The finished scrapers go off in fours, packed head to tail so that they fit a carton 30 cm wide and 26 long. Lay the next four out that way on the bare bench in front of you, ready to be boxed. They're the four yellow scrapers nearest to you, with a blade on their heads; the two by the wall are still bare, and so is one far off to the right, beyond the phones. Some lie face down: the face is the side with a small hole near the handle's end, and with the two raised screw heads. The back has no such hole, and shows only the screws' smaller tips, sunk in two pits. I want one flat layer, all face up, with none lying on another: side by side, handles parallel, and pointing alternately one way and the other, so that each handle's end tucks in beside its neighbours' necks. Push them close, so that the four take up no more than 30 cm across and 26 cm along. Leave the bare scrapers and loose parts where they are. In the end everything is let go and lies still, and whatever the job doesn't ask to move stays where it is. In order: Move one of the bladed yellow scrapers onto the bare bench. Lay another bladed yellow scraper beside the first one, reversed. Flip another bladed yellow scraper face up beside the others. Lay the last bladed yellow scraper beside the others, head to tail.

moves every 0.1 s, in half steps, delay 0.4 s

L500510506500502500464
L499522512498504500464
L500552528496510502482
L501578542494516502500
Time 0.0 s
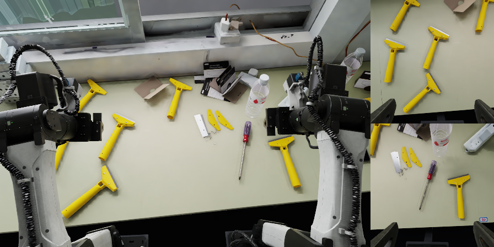C560 R569644338494590543600503506094 L435645331502589546600497502086

L499608562494522504500
L498624578494526504500
L501632588498530504500
L504630597500534502500
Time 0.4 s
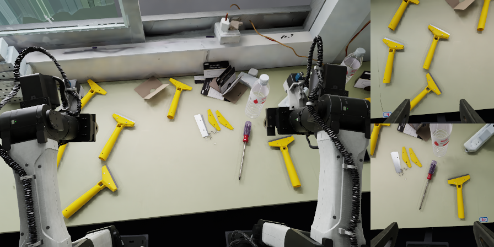C560 R569644338494590543600503506094 L434652333503590543600497500059

L506628597502536502500
L508628599502536502500
L509616587502534502500
L512604577504532502500
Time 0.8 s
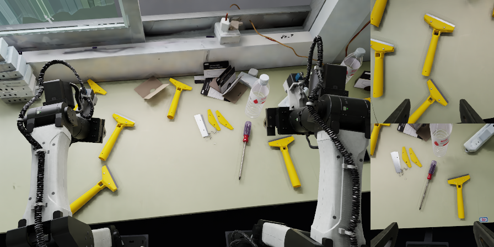C560 R569644338494590543600503506094 L433677344507594533599497489059

L512572557504526500500
L513550541504520498500
L514526523504514498500
L513512513504512498500
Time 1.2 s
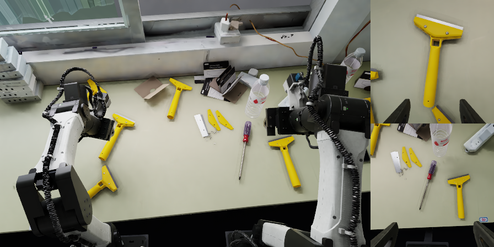C560 R569644338494590543600503506094 L432695355509595529597498477059

L516506505502510496500
L516508501498508496500
L516508497498508496500
L516508497498506496500
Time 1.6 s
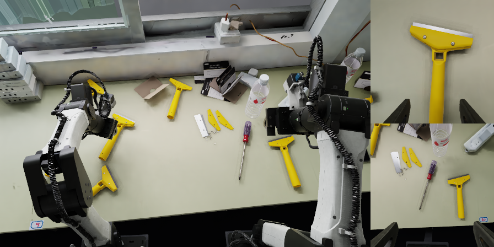C560 R569644338494590543600503506094 L432701360509595531596500472059

L514508497496506496500
L510508497
L504508496
L502504496
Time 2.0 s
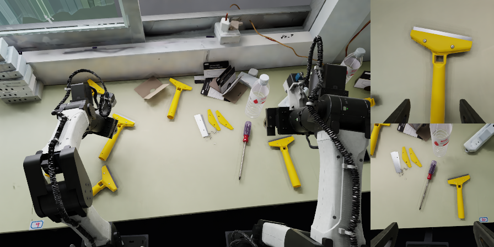C560 R569644338494590543600503506094 L433701360510594532595499470059

hold
hold
hold
hold
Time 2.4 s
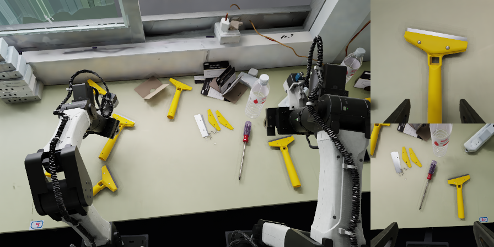C560 R569644338494590543600503506094 L434702360512594531595498468059

hold
L498512494
L497526492
L497550488
L495566492
L494564504
L491554513508500503500
L488534519512500503500
L488520519512500503500
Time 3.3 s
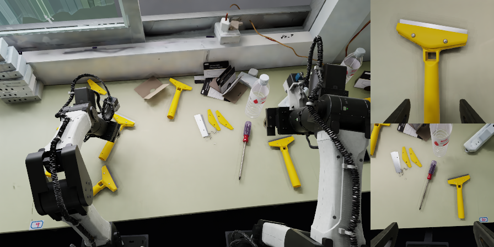C560 R569644338494590543600503506094 L435710356513596526595495468059

L491510517510500503500
L491508513508498503500
L491506509506498500500
L491506507
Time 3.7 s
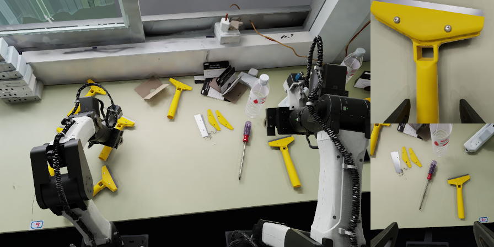C560 R569644338494590543600503506094 L435715356513596526595496468059

L492506505
L492506505
L494504506
L498502504
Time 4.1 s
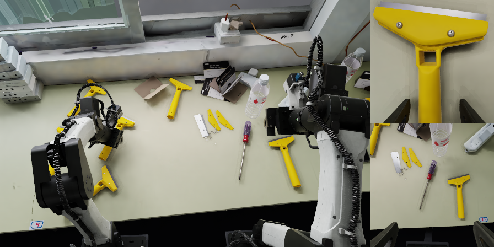C560 R569644338494590543600503506094 L435716358513595528594497467059

L498500504502500500460
L498500500502500500460
L498500500500500500461
L498500498500500500476
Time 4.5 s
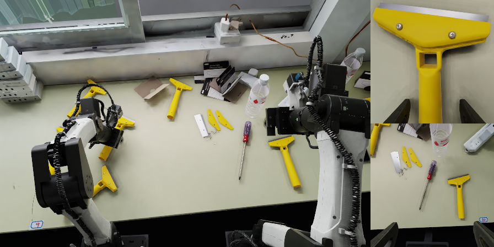C560 R569644338494590543600503506094 L435716358513595529594497467059

L498500498500500500477
L498500498500500500477
L498494498
L498488498
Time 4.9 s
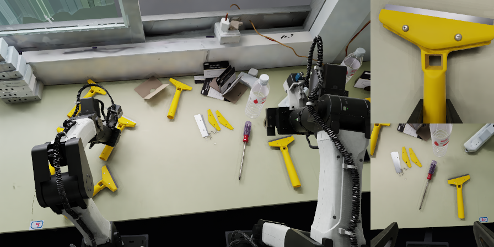C560 R569644338494590543600503506094 L435716359513594530594498467025

L498460498
L498432498
L519388485500492502490
L540348475504484502490
L578346454506474502490
L609368434504468502490
L627418412500462502490
L623460393494454502490
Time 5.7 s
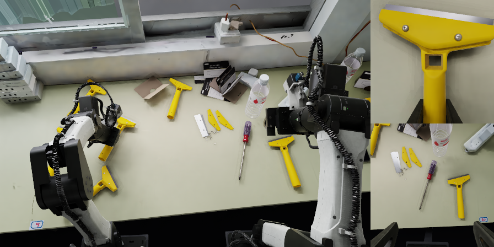C560 R569644338494590543600503506094 L436709356513595528595496469025

L613496391492448503490
L606508400496444504490
L580528426502446504490
L554544446506448504490
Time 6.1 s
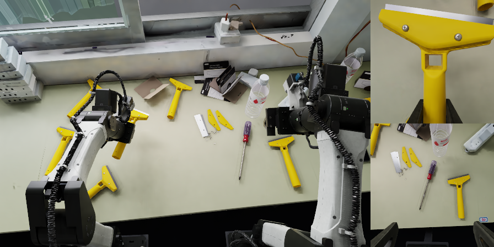C560 R569644338494590543600503506094 L461693344511594531597496477025

L518540481510456505490
L501526508516466503490
L498506526518476501490
L498496524516484501490
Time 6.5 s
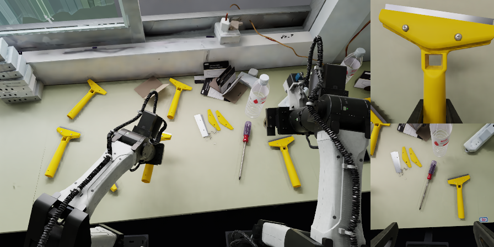C560 R569644338494590543600503506094 L477700329505597525599497490025

L500488520514490503490
L499488516512492503490
L497488512510494505490
L497490512510494505490
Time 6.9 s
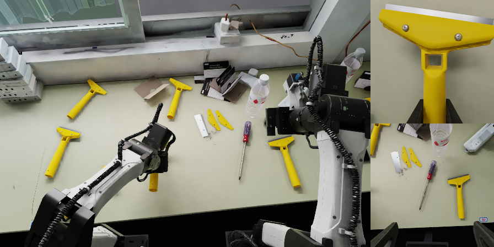C560 R569644338494590543600503506094 L477705328502596527600497502025

L497490510508496505490
L499492508506496502490
L500492506
L502494504
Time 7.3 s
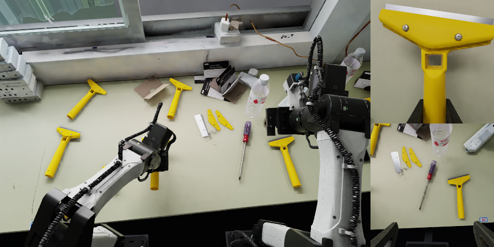C560 R569644338494590543600503506094 L476705329500595530600498505025

L502494504
L502494504
L504494502
L504494502
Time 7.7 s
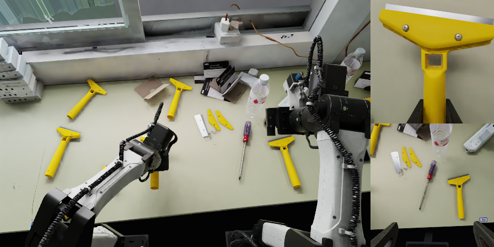C560 R569644338494590543600503506094 L476704330498595531600500506025

L504494502
L502494502
L502494502
L502494502
L502494502
L502496502
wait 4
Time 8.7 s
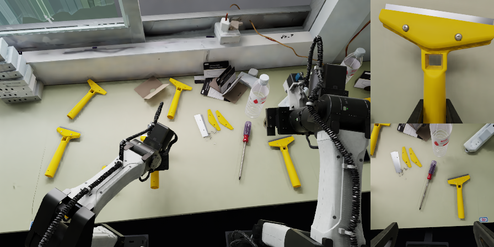C560 R569644338494590543600503506094 L476704330499595532600499506025

L500512500
L502524500496500498490
L502544502
L500566500494500496490
L496578496492500497490
L497580490490502499490
L496560494494502500490
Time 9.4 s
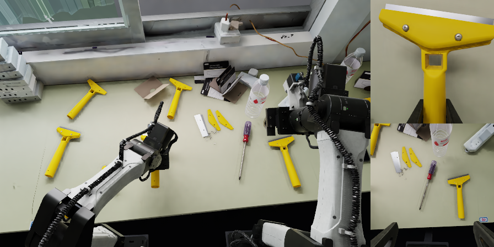C560 R569644338494590543600503506094 L477703332500594534600498506025

L496548496
L494540494
L493538491494500502490
L491536489492500501490
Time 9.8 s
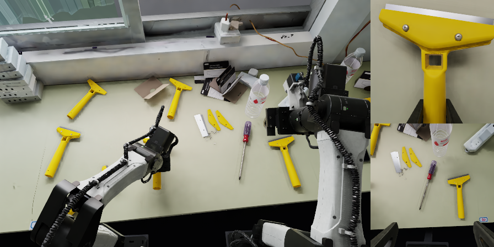C560 R569644338494590543600503506094 L478712332501595533600497506025

L489534485490500501490
L489534483490500503490
L487534483490500503490
L487534483490500503490
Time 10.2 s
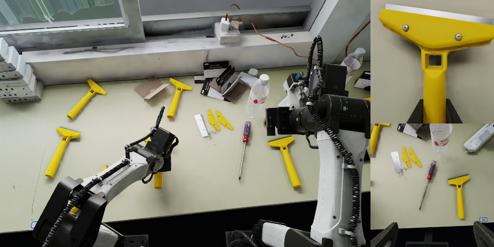C560 R569644338494590543600503506094 L478712333502594534600496506025

L489528485492500503490
L495514492496502502521
L500504498498502500521
L500502500500502500518
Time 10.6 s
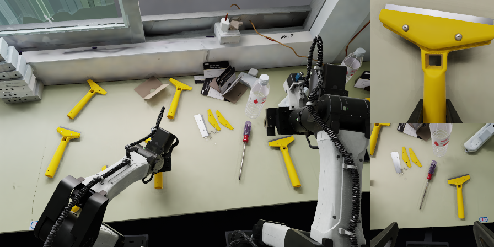C560 R569644338494590543600503506094 L478715332501595532600497506025

hold
L498502496
L498502496
L498496496
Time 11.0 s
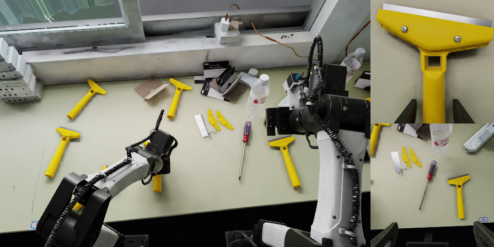C560 R569644338494590543600503506094 L477716331501595531600497506044

L498488498
L498454498
L498420498
L483390493498466496500
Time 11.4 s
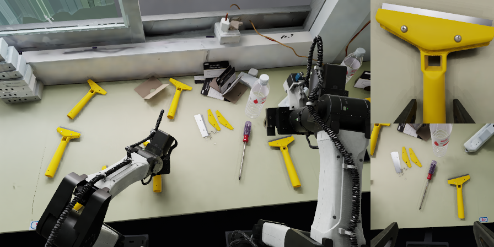C560 R569644338494590543600503506094 L477716331501595531600497505044

L467372487499434492500
L436400467495406492514
L412432449491390493514
L397462438486384497508
L396470440488380497500
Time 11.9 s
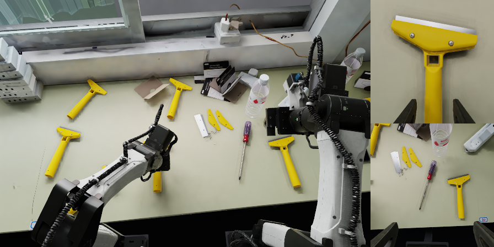C560 R569644338494590543600503506094 L477704333502595532599494514044

L400474444492380495500
L404476446496380496500
L404480444496382496500
L404488440494384496500
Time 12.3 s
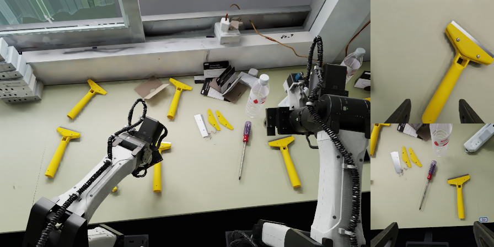C560 R569644338494590543600503506094 L462699326490597522573492568058

L403496434490384495500
L407504428488386495500
L410508423489388493500
L410510421489388491500
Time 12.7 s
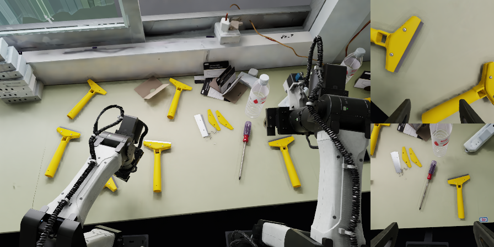C560 R569644338494590543600503506094 L449697322485598515529490595058

L414510423489398491500
L419508427489408491500
L443508437489434491500
L464508447489454491500
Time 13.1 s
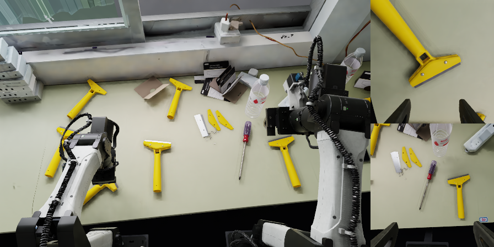C560 R569644338494590543600503506094 L429700313484599502463493593058

L491506461489476493500
L504502470491486493500
L512502475490492495500
L512500477490494495500
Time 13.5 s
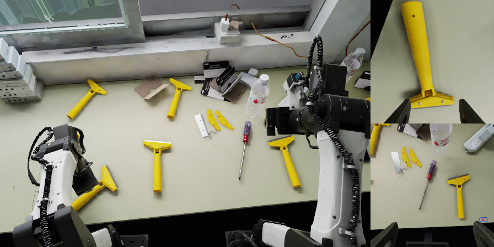C560 R569644338494590543600503506094 L418701307487599497434494575058

L512500477490494495500
L510500477490494495500
L510500479490496495500
L510500481492498497500
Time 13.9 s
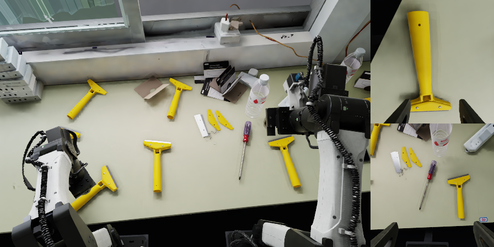C560 R569644338494590543600503506094 L417701306488599496432495573058

L505500486494498498500
L503500492
hold
hold
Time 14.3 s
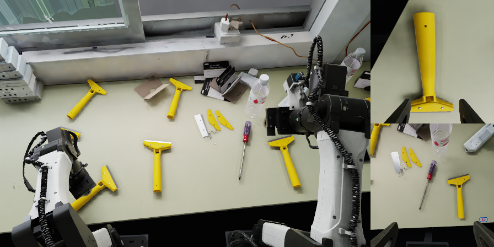C560 R569644338494590543600503506094 L418701304490599493430498572058

hold
hold
R506510498498500500464 L496512498
R512520495494500500464 L494528494500498502500
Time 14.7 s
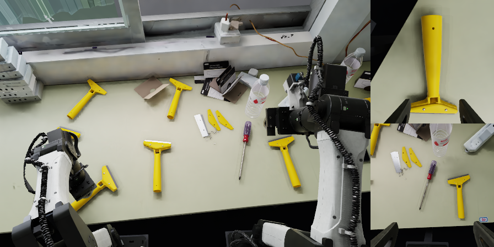C560 R569644338494590543600503506094 L418701303491599492430500572058

R529552490488498499482 L495550492
R541578485482496497500 L490566501
R556608480476492496500 L485564513508500505500
R564618479474488496500 L482556523511500507500
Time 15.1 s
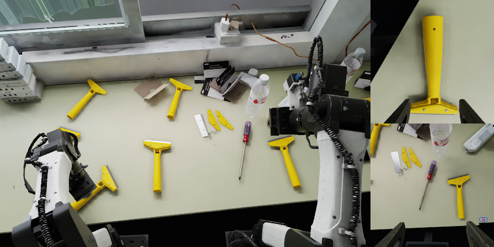C560 R570646337495591542600503505059 L419704300492599489429502571058

R570626479472486496500 L482538529513500509500
R572632484472484496500 L484526529513502509500
R574638484470484496500 L484516525511502507500
R578638482470484494500 L486512521509502507500
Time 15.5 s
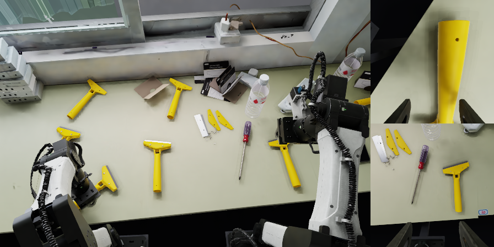C560 R578661333496596529600503503059 L420713297494599486428506569058

R574622482475484492500 L488508519508502505500
R568608483477486492500 L491506515508502505500
R549576488483486493500 L491504515506502504500
R535556489486488495500 L491502513506502504500
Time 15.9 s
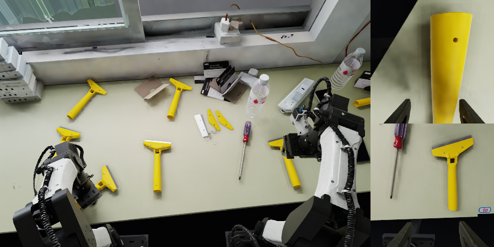C560 R590684329495599511600505505059 L419716299493599488428503569058

R517530489492490495500 L491502513506502504500
R507518487494494498500 L493502511506502504500
R501512486492496501500 L493502508504502502460
R497510484492496501500 L496500504502502502460
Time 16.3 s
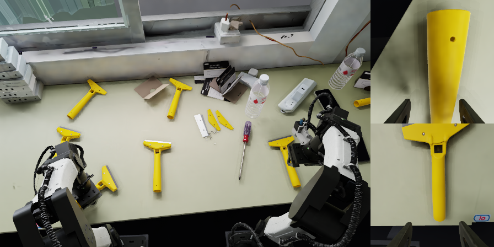C560 R599698328498600502600502509059 L418716300492599489428502569058

R495510484492496503500 L498500502500502502461
R495510484492498503500 L498500500500502500476
R495510484492498503500 L500500500500502500476
R495508486494498504500 L500500498500502500476
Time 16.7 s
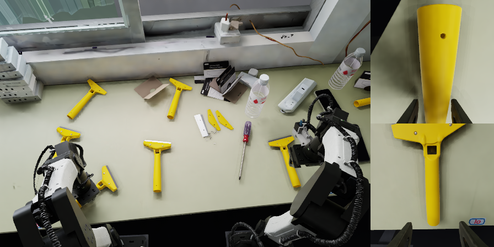C560 R600699329499600502599500510059 L418717301491599492428499569026

R495504488 L500492498
R495502492 L500486498
R494500494 L500450498
R494500494 L500416498500504500490
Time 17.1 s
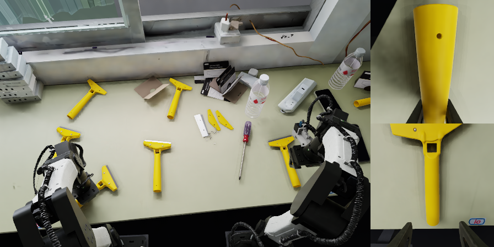C560 R600700328499600500599501511059 L418717301491599492429499570025

R494500494 L531382510500536502490
R496500496 L567368517500568500490
L607390512494594500490
L624414508488604499490
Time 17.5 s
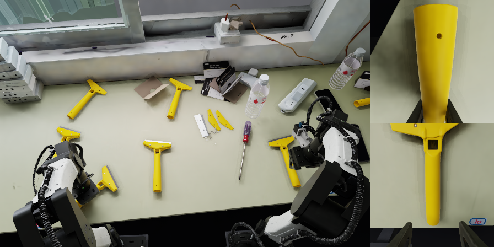C560 R600700327499600500599501512059 L418714301491599492429499571025

L626440504488604499490
L622450510490604501490
L617458517494602502490
L615464523498602502490
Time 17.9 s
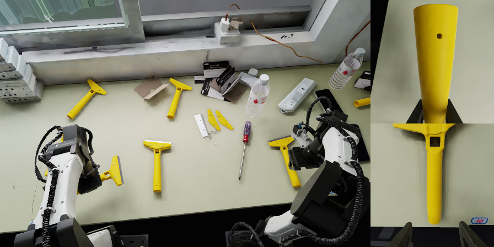C560 R600700326498600499599502512059 L433696309487599500472496596025

L614474527498604502490
L616482529498604502490
L620488536500606502490
L625492544502608500490
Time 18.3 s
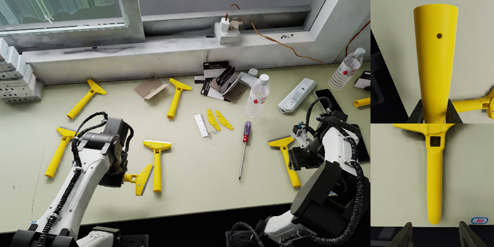C560 R600700326498600499599502512059 L452692312489599505521498598025

L631504548504610496490
L636512553506610494490
L626534550507604492490
L615548545507596491490
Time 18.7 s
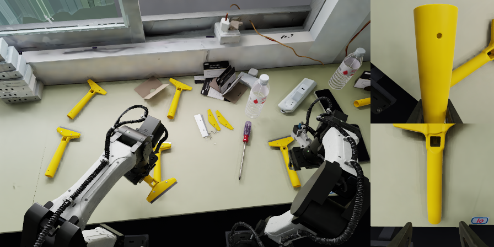C560 R600700326498600499599502512059 L473692316490599506574503567025

L582546535507570489490
L558540527507550487490
L539522515505530488490
L529512508503518490490
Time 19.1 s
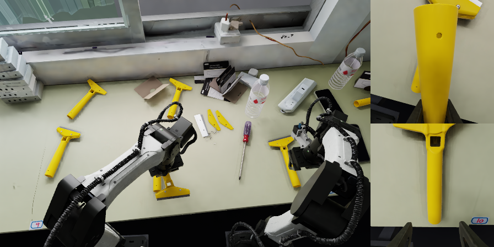C560 R600700326498600499599502512059 L487699321492599509596505527025

L526502506503510492490
L522500502501506492490
L520500500501504492490
L520500500500504494490
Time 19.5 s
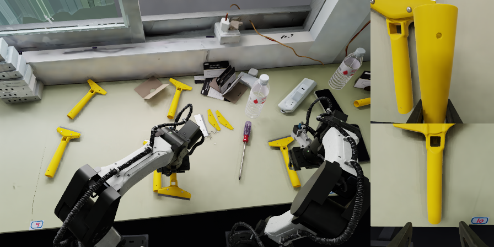C560 R600700326498600499599502512059 L492704324497599512600502508025

L516500499500502494490
L512500499
L506500500
hold
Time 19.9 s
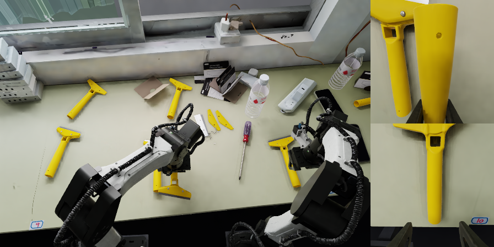C560 R600700326498600499599502512059 L494704324499599513600500507025

hold
hold
R500514498 L502512500
R500528496 L504524502496500500490
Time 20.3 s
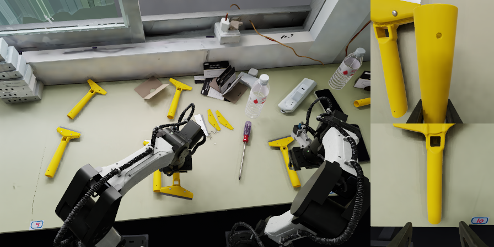C560 R600700326498600499599502512059 L495704324500599512600499506025

R500554494 L504544502
R504570500 L504558502
R509570509504500496500 L502556504
R513564517506500494500 L504546506
R516546521509500493500 L507530511
R514534521509500493500 L505520510
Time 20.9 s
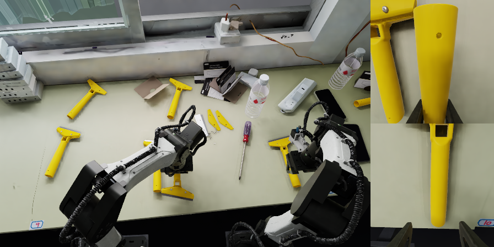C560 R598706323496600496599504511059 L495710324500599510600499506025

R513522519508500495500 L503512508
R511516515506500496500 L502508506
R509512511 L500504504
R507512509 L498504502
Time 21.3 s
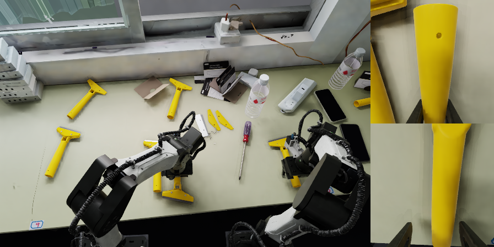C560 R598714323496600496599504511059 L496716324500599510600499506025

R505510508 L498504500
R505510508 L496504500
R504508506 L496504500
R502506504 L496504498
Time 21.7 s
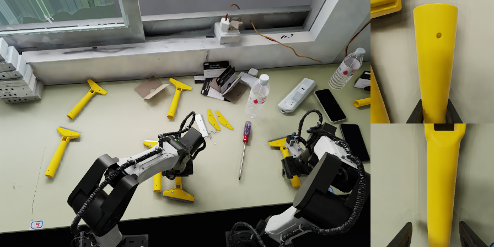C560 R599715324497600498599503511059 L496717325501599511600498506025

R502502502500500498460 L496504498498500502520
R500500502500500498460 L496504498498500502520
R500500500500500500461 L496502500498500502518
R500500500500500500475
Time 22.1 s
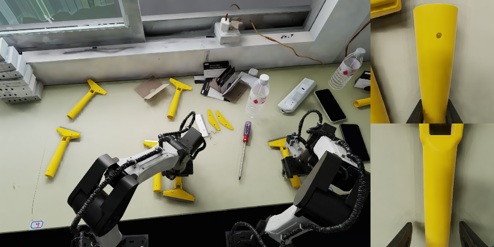C560 R599716325498600498599502511059 L496717325501599511600498506025

R500500500500500500476 L500496502
R500500500500500500476 L502494502
L502496502
R500494500 L502490502
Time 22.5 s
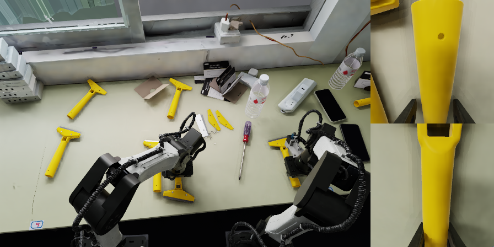C560 R599716325498600499599502511026 L496718324500599510600499506044

R500488500 L502484502
R500458500 L502452502
R500428500 L502422502
R498382504529498488490 L502398506502486472500
R497346508558498474490 L499388508506470444500
R487330507583494464490 L491396507502458422500
R475342510591490463490 L491414509497452411500
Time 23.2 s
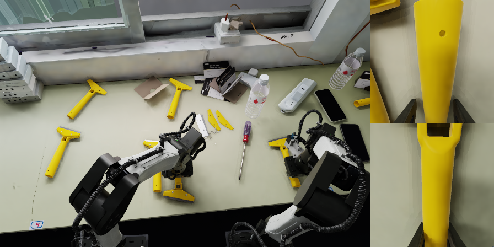C560 R600713325498600498599502511026 L497714325501600510600498506044

R464366523591480465490 L505432516491454405514
R461370539593472463490 L516432527492456397514
R454366551597462462490 L519424538493462391507
R443358556600456458490 L517414543495468387500
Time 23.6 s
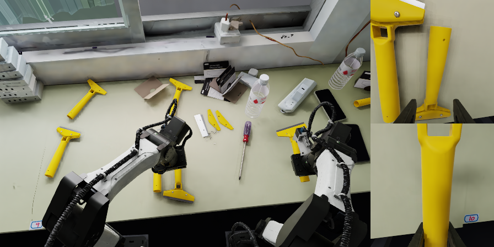C560 R598691323515594530598481510026 L492700326526596514593471523044

R429356561600446456490 L514402551495480383500
R413354561598436454490 L510394553495490381500
R395358560594426455490 L506390551499504390500
R381356557590420455490 L501398544500514398500
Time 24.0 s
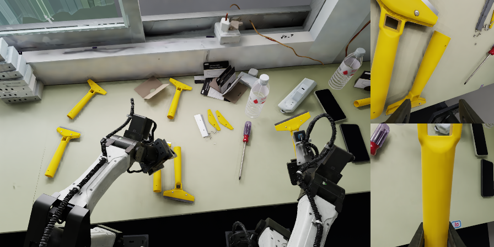C560 R592677324525571566591460509026 L489696330562576519561438549058

R361366553584412456490 L500406528506520420500
R348374546579406460490 L498410520511520439500
R334390539573398466490 L501426510513518461500
R329406535566396471490 L503440508514512475500
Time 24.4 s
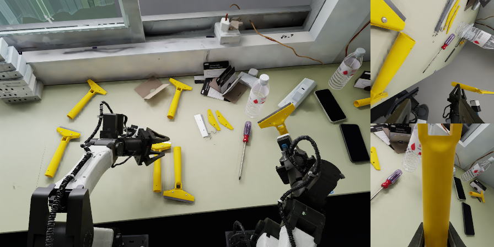C560 R578665331510537592579440516026 L487686339590538523519421558058

R323434532558392476490 L501454508511508485500
R320448524554390480490 L500466506509506489500
R322466516549394486490 L500470504509506491500
R326474512549396492490 L500472506509504493500
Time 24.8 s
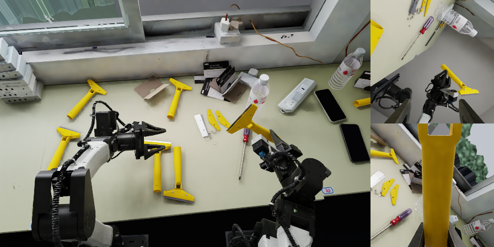C560 R551659340461516591556426537026 L487679341597517518504417556058

R338478513550404496490 L498478506506502494500
R348480516552410502490 L498486504504502496500
R371492510548424506490 L500492504
R389502505540436507490 L500496502
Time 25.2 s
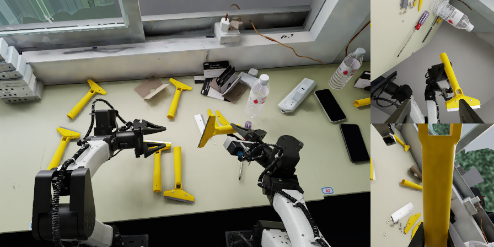C560 R528669344425517563532426559026 L488676341598513517502416555058

R424490500535452509490
R446480500531464508490 L500504498
R470464496527476508490 L500504500
R480460494524484506490 L500504500
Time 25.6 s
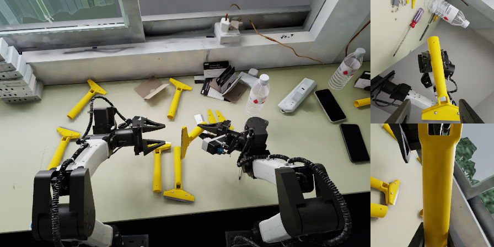C560 R507679348406513532509422562026 L487674342598511516501415553058

R487460493520486506490 L500504498
R486462495518488505490
R486462495518488505490
R488462497516490505490
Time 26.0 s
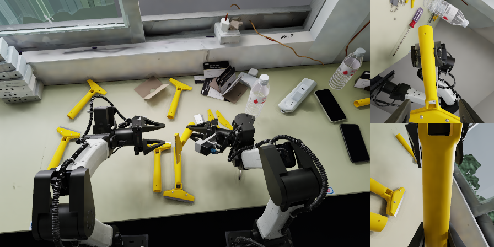C560 R502681348403510522505418558026 L487674342598511516501415553058

R490468497514492505490
R494480498508494503490
R496488498
R498492500
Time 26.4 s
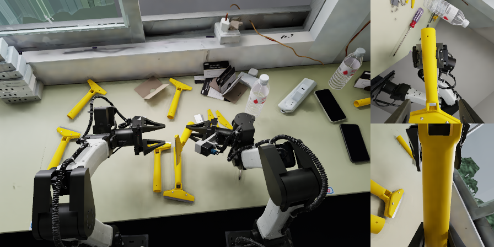C560 R501679348402509520504416554026 L487674342598511516501415553058

hold
hold
hold
L514498497502498504500
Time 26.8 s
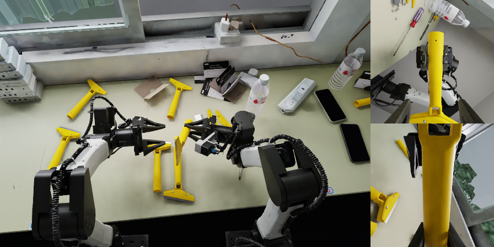C560 R500677348402507517503414551026 L487674342598511516501415553058

L531496494504496506500
L553494490503494508500
L574486484505494508500
L571480492508494507500
L560480501510492505500
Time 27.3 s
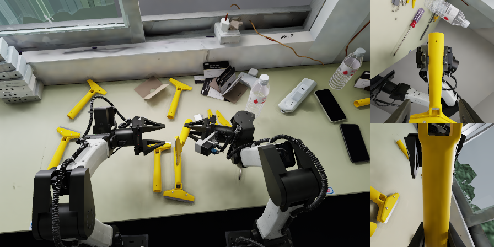C560 R500677348402507517503414551026 L488675342598512517501416554058

L539484509508490503500
L530488506506490500500
L518488505506490500500
L514490501506492500500
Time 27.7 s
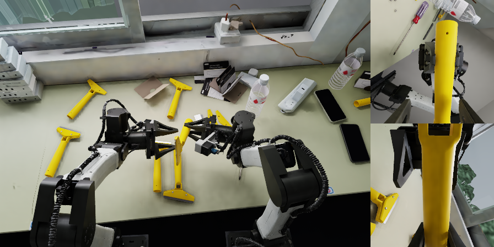C560 R500676348402506517503414551026 L500674338598516515506416553058

L508490501506494498500
L506490498506496498500
L504490496506496498500
L504490496506496498500
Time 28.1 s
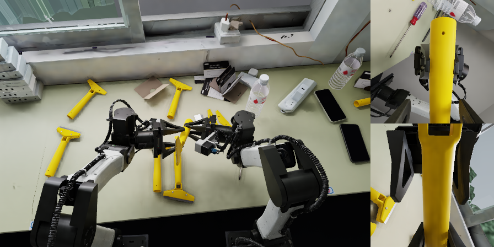C560 R500677348402507517503414551026 L503674339597517517505416554058

L504490496506498500500
L504492500506498500500
L502496502504500500460
L500498502502500500460
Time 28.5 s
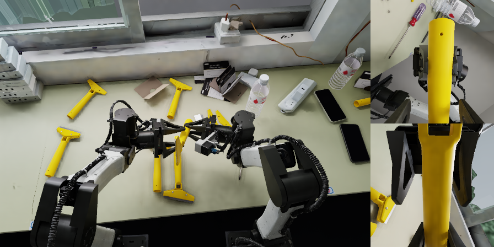C560 R500677348402507517503414551026 L503674339597517518504416553058

L500500500500500500462
L500502500500500500477
L500502500500500500478
L500502500500500500478
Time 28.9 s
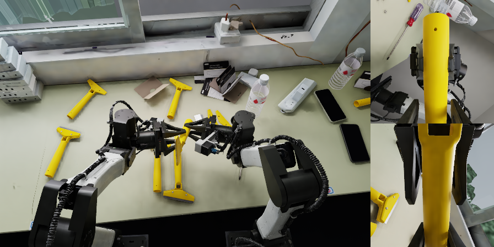C560 R500677347402507517503414552026 L503673339597516519504414551024

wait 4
R500500500500500500534
R500500500500500500534
R500500500500500500527
hold
hold
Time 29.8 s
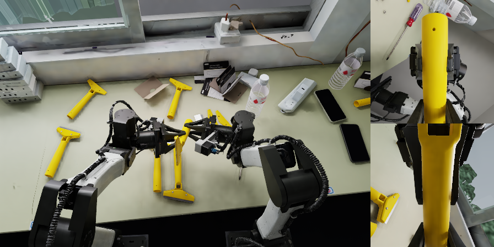C560 R500677347402507517503414552044 L503673339597516520504414551024

hold
R506500498 L494500500
R512500497 L488500501
R541498493 L464504503504494504490
R569498491 L439506505507486509490
R590504483478516500500 L414516497520468528490
R595514471456528499500 L405522484533454545490
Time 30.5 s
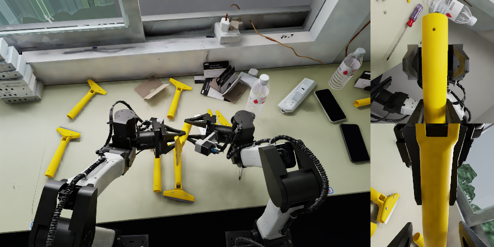C560 R500676348402506517503414551058 L503673339597516520504414551024

R581524462434540501500 L408534473541452565490
R573528470419552504500 L410548473542454578490
R570542477407564507500 L410564475535460591490
R572556484401570508500 L410578473528466601490
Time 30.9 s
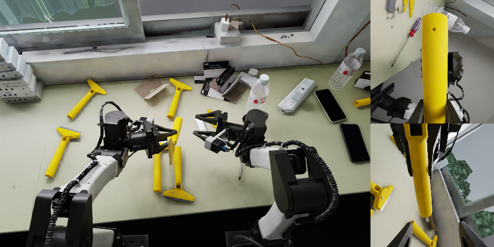C560 R512672348404507527509415552058 L493673339591522534505410543024

R573564486397576510500 L412584467518478608490
R576572484395578512500 L417588461511488613490
R578578478395580512500 L419590458499500616490
R580580476395582512500 L421588456491510618490
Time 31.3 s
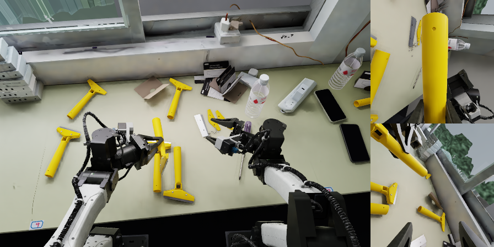C560 R521667344413514547527434570058 L481676335569540560533408523024

R582574476397584508500 L425584458479520617490
R582558476401584506500 L431570464473526612490
R581552470404582500500 L440558475470530600490
R577554462404580496500 L447552480467530588490
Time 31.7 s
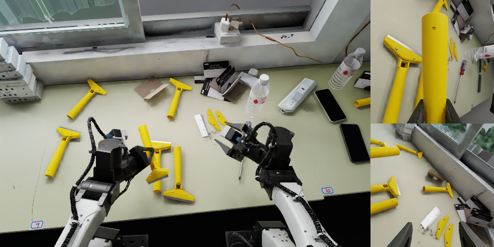C560 R533671342436537567561472574058 L472690328538569562578440519024

R580556456405578488500 L455538484475522564490
R584560452403578484500 L467528489482514545490
R584558448411572479500 L472512494492508527490
R581552444420564478500 L480502496495504518490
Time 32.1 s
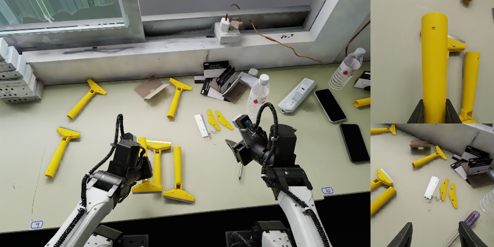C560 R542672342459560569584496554058 L467700325513587548597479511024

R566544447437548479500 L482498497495502514490
R552536456453536482500 L484498495495500512490
R535530465469522488500 L486498495495500510490
R524522476479514492500 L486498495495500510490
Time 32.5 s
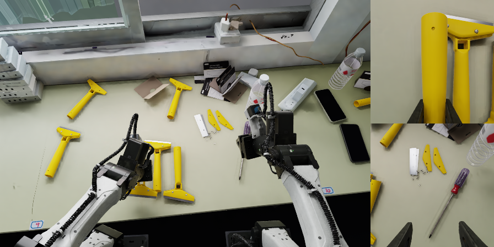C560 R554677338486587547598506518058 L465704324503590542600494506024

R515520485484508495500 L490496497495500508490
R513516491486504497500 L494496498496500506490
R510514495488502497500 L496498500
R510514497490502497500
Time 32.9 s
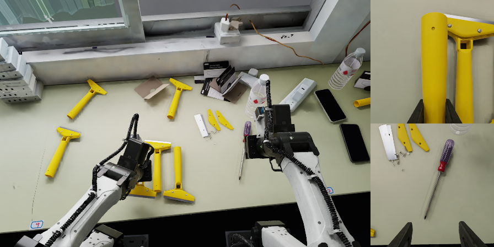C560 R558679334495592538600503507058 L464704324501591542600496506024

R508514497492502497500
R506508496494500498500
R504506496
hold
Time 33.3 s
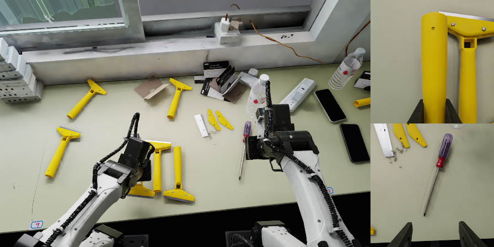C560 R559680334496594534600502506058 L463704323499592540600499506024

hold
hold
hold
L502510504502500498490
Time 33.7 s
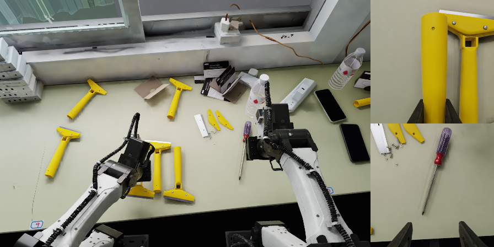C560 R560681333497595532600502505058 L463704323499592540600499505024

L504522506
L505540508504500498490
L506558506
L504560502
L506552506506500498490
L507534511510500497490
L507526509510500497490
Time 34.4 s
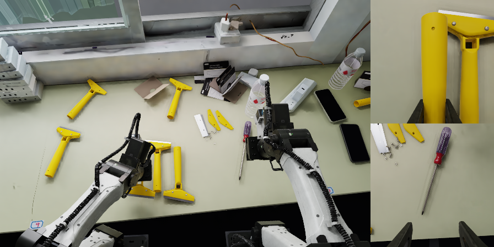C560 R560681333497595532600502505058 L463708324499592539600499505024

L506518506508500497490
L504514502
L502512500
L500512496
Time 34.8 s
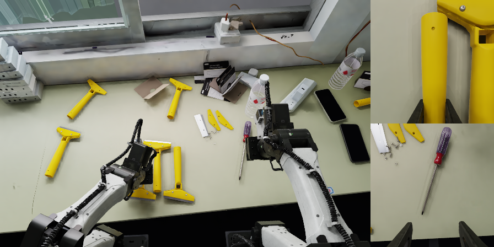C560 R560681333497595532600501505058 L463714324499592540600499505024

L500512494
L500514494
L500510494
L502504500
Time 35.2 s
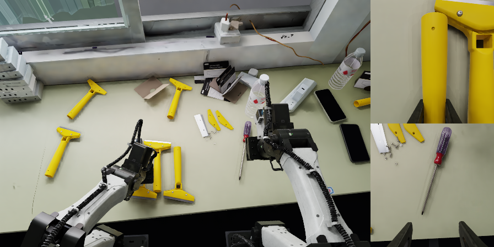C560 R560681333497595532600501505058 L464714325499591542600498505024

L502502500500500500522
L500500500500500500522
L500502498498500500518
hold
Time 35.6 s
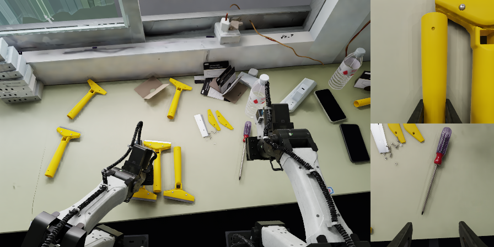C560 R560681333497595532600501505058 L464716324499591542600498505024

hold
hold
L498494498
L498488498
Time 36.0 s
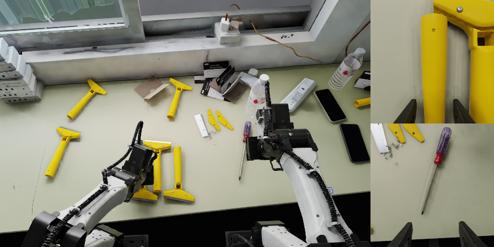C560 R560681333497595532600501505058 L464716325500591542600498505044

L498452498
L498418498
L465380513500502498500
L426368518498506500500
L374406516488512501514
L355448511482522503514
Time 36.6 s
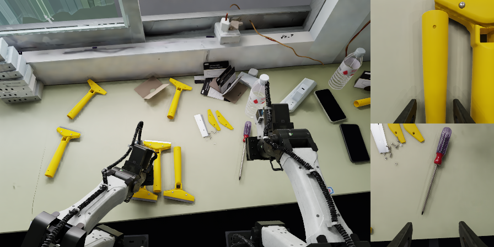C560 R560681333497595532600501505058 L464709325500590543600498505044

L353486510480532500508
L364502519480540498500
L369506532488544495500
L368502544494544496500
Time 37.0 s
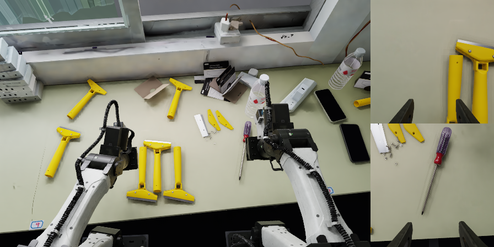C560 R560681333497595532600501505058 L440694332495590543599500512057

L364504545498542494500
L362508547500538494500
L374510542500534494500
L387510537500530494500
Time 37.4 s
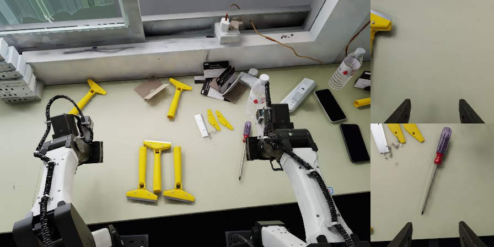C560 R560681333497595532600501505058 L413698337498594533600501503058

L428506524501524492500
L457502513501520490500
L490498501501516490500
L506494498501512488500
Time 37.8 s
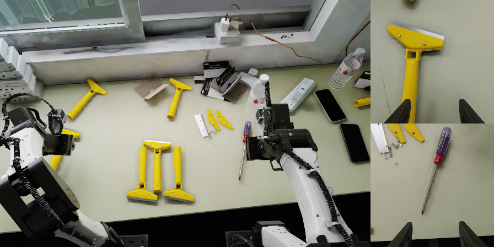C560 R560681333497595532600501505058 L389701345500595533600502493058

L512494497501508488500
L512494497501506488500
L510494497503504490500
L510494497503504490500
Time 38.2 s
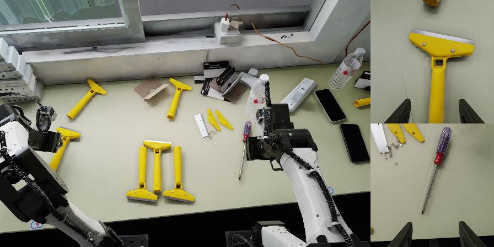C560 R560681333497595532600501505058 L384702346501595532599503488058

L506496498503502490500
L504496498500502494500
hold
L504500498
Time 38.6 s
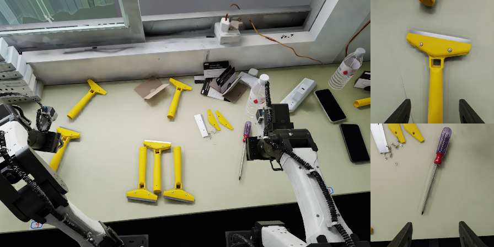C560 R560681333497595532600501505058 L385702346503595532599501487058

hold
hold
hold
hold
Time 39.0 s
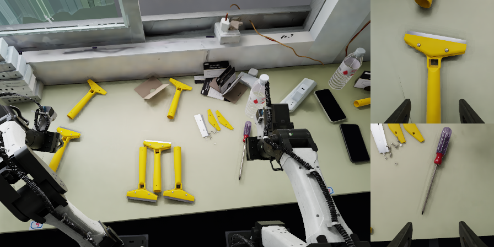C560 R560681333497595532600501505058 L386701346506594533599498486058

L496514496
L495528490
L493552485
L495574482500502500500
L495576490
L492566499
L492544505506502504500
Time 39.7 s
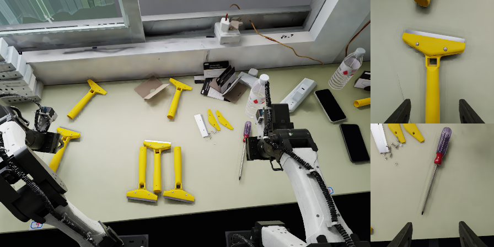C560 R560681333497595532600501505058 L386703344507595532599497486058

L491530507506500504500
L494522506506500504500
L496518502
L498516500
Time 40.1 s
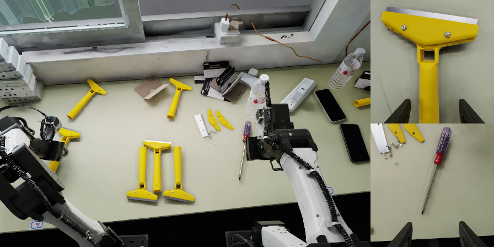C560 R560681333497595532600501505058 L386714342509595530599496485058

L498514498
L500514498
L500514496
L500512498
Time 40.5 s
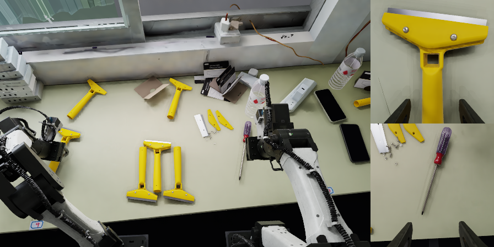C560 R560681333497595532600501505058 L385715343507595532599497485058

L500506500
L498502502500500500460
L500500500500500500460
L500500498500500500462
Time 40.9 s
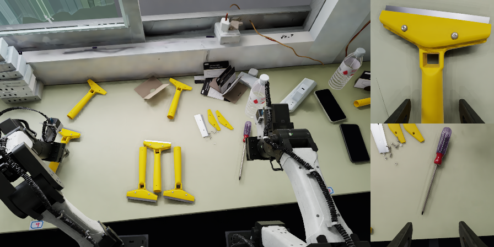C560 R560681333497595532600501505058 L385716343507594532599498485058

L500500498500500500476
L500500498500500500476
L500500498500500500476
L502494500
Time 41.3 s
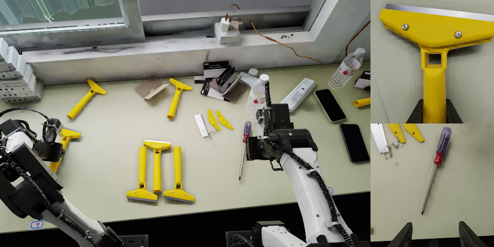C560 R560681333497595532600501505058 L385716343507594532599498485025

L502488500
L500458498
L500428498
L534392499500498500490
L566358497502496502490
L613358491504492504490
L647376490502492504490
L670418475498488500490
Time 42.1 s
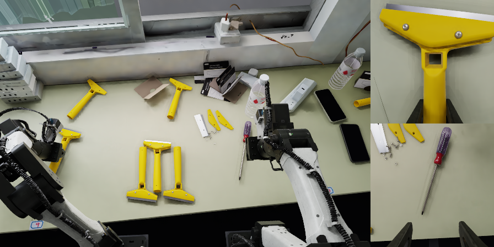C560 R560681333497595532600501505058 L386714342509595531599496485025

L669450467492482497490
L661464465492478499490
L655462470496476502490
L651464474500474504490
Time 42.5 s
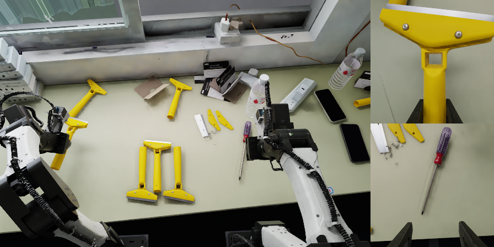C560 R560681333497595532600501505058 L406695343507593536599499483025

L647466473500470504490
L643474473500468504490
L640480475502466504490
L636484475504466504490
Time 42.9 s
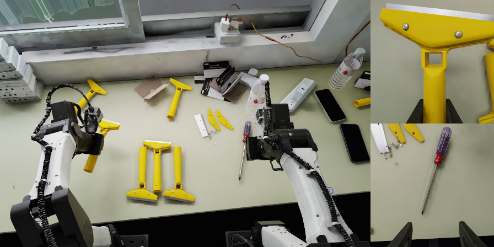C560 R560681333497595532600501505058 L439691339509595531599496483025

L634486478506464506490
L634492482506464506490
L635496493508464507490
L636502501512464505490
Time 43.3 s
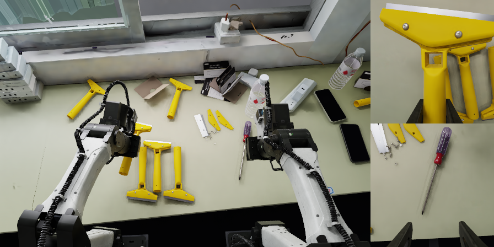C560 R560681333497595532600501505058 L468691334508595529599496486025

L636506505514466503490
L616520509514468501490
L597532514516472499490
L557526521518476499490
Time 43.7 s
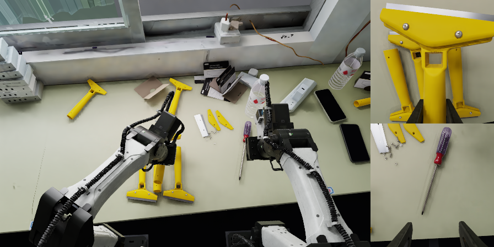C560 R560681333497595532600501505058 L493696329504597526600498492025

L532516527520480498490
L518494529520484496490
L510484527520488498490
L505486518516492501490
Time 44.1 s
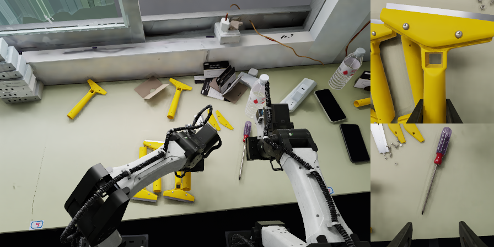C560 R560681333497595532600501505058 L507705327499597524600501500025

L501486516514494503490
L499488514514494503490
L499488512512494505490
L499488510512496503490
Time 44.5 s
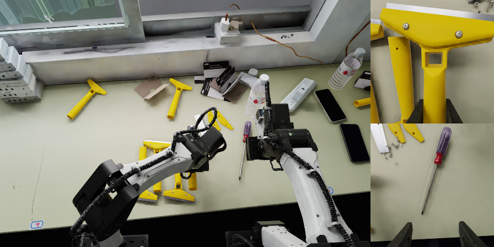C560 R560681333497595532600501505058 L508705329501596527600498503025

L499490508508498503490
L499492508
L500492504
L502494502
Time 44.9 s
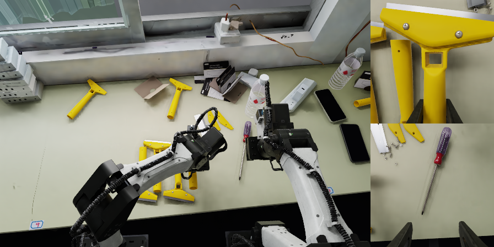C560 R560681333497595532600501505058 L508705330499595530600499505025

L502494502
L504494500
L504494500
L504494500
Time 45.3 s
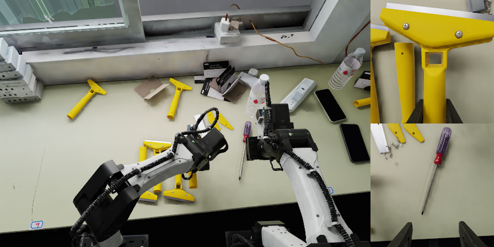C560 R560681333497595532600501505058 L508705330498595532600500506025

L504494500
L504494500
L502496500
L502496500
L502496500
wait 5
L502512500
L506524502498500500490
L508544505
L510564505496500502490
L504578500494500504490
L498584496492500505490
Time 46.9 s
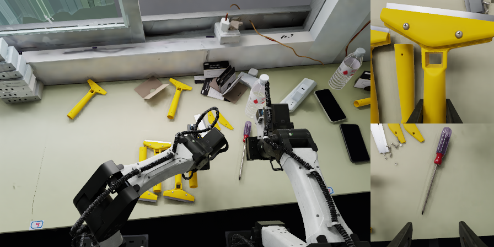C560 R560681333497595532600501505058 L508704331499595533600499506025

L493572491492500503490
L494558494494500502490
L494546494
L492542493494500504490
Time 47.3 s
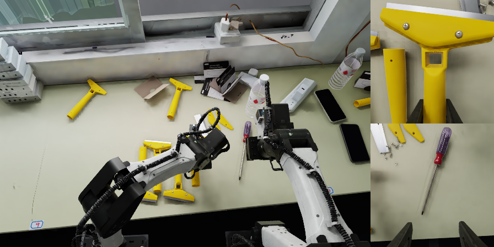C560 R560681333497595532600501505058 L510709332499594533600499506025

L489542491494500506490
L487540489494500506490
L487540489494500506490
L485540489491500507490
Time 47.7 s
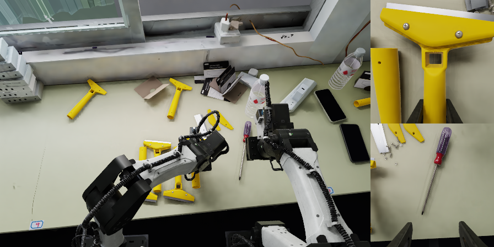C560 R560681333497595532600501505058 L511712333501594533600497505025

L489532489494500506490
L492518493
L496506498
L496504498
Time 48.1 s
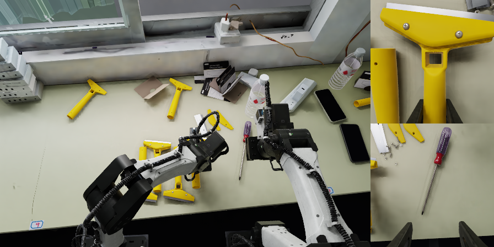C560 R560681333497595532600501505058 L510715332500595532600499505025

L494504498
L494504496
L494504496498500502520
L494504496498500502520
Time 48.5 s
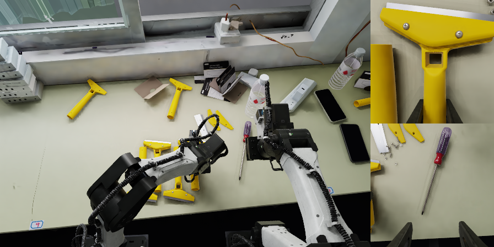C560 R560681333497595532600501505058 L510716332499595532600499505025

L494502496498500502518
hold
L502496502
L502496502
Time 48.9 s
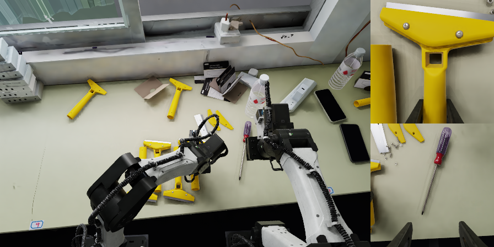C560 R560681333497595532600501505058 L509717331499595531600500505043

L502496502
L504490502
L504484504
L504454504
L504426504
L498376500
L489338493
L472330480
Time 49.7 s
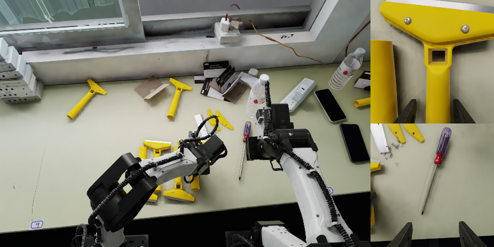C560 R560681333497595532600501505058 L509717331498595530600500505044

L455346466
L449396462496500506536
L455430466493500508536
L470460480493500508518
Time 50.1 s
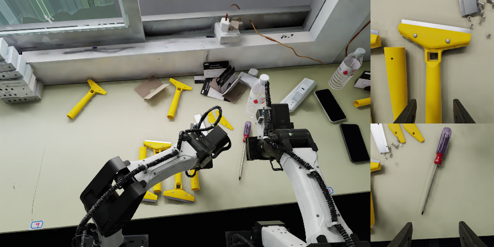C560 R560681333497595532600501505058 L511695332502594533600496505044

L479470488
L486474495
L490476497
L492476499
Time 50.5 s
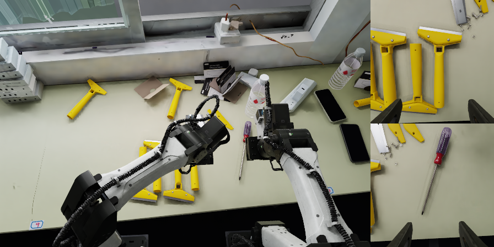C560 R560681333497595532600501505058 L506686328499595531600499505079

L494476502
L496478502
L498482500
L498490500
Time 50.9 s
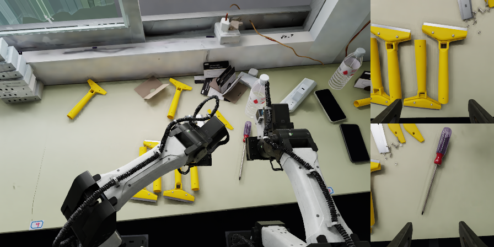C560 R560681333497595532600501505058 L505686327497596529600501505080

L500496500
hold
hold
hold
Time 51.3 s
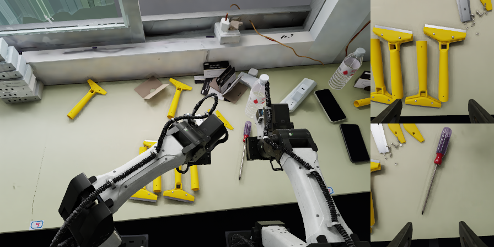C560 R560681333497595532600501505058 L505683327499595531600500505080

hold
hold
hold
hold
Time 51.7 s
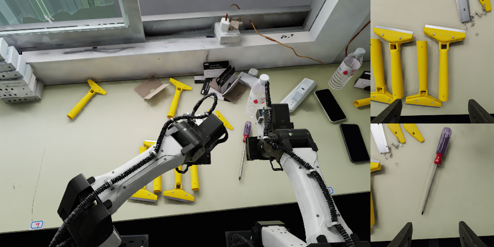C560 R560681333497595532600501505058 L504683327499595531600500505080

hold
hold
hold
hold
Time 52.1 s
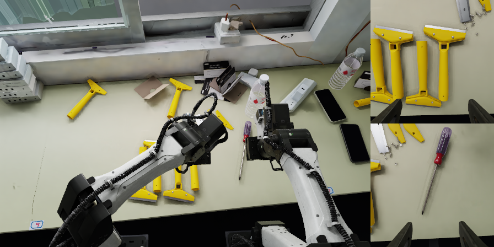C560 R560681333497595532600501505058 L504683327499595531600500505080

hold
hold
hold
hold
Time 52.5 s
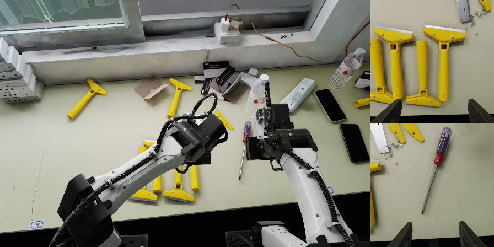C560 R560681333497595532600501505058 L504683327499595531600500505080

done
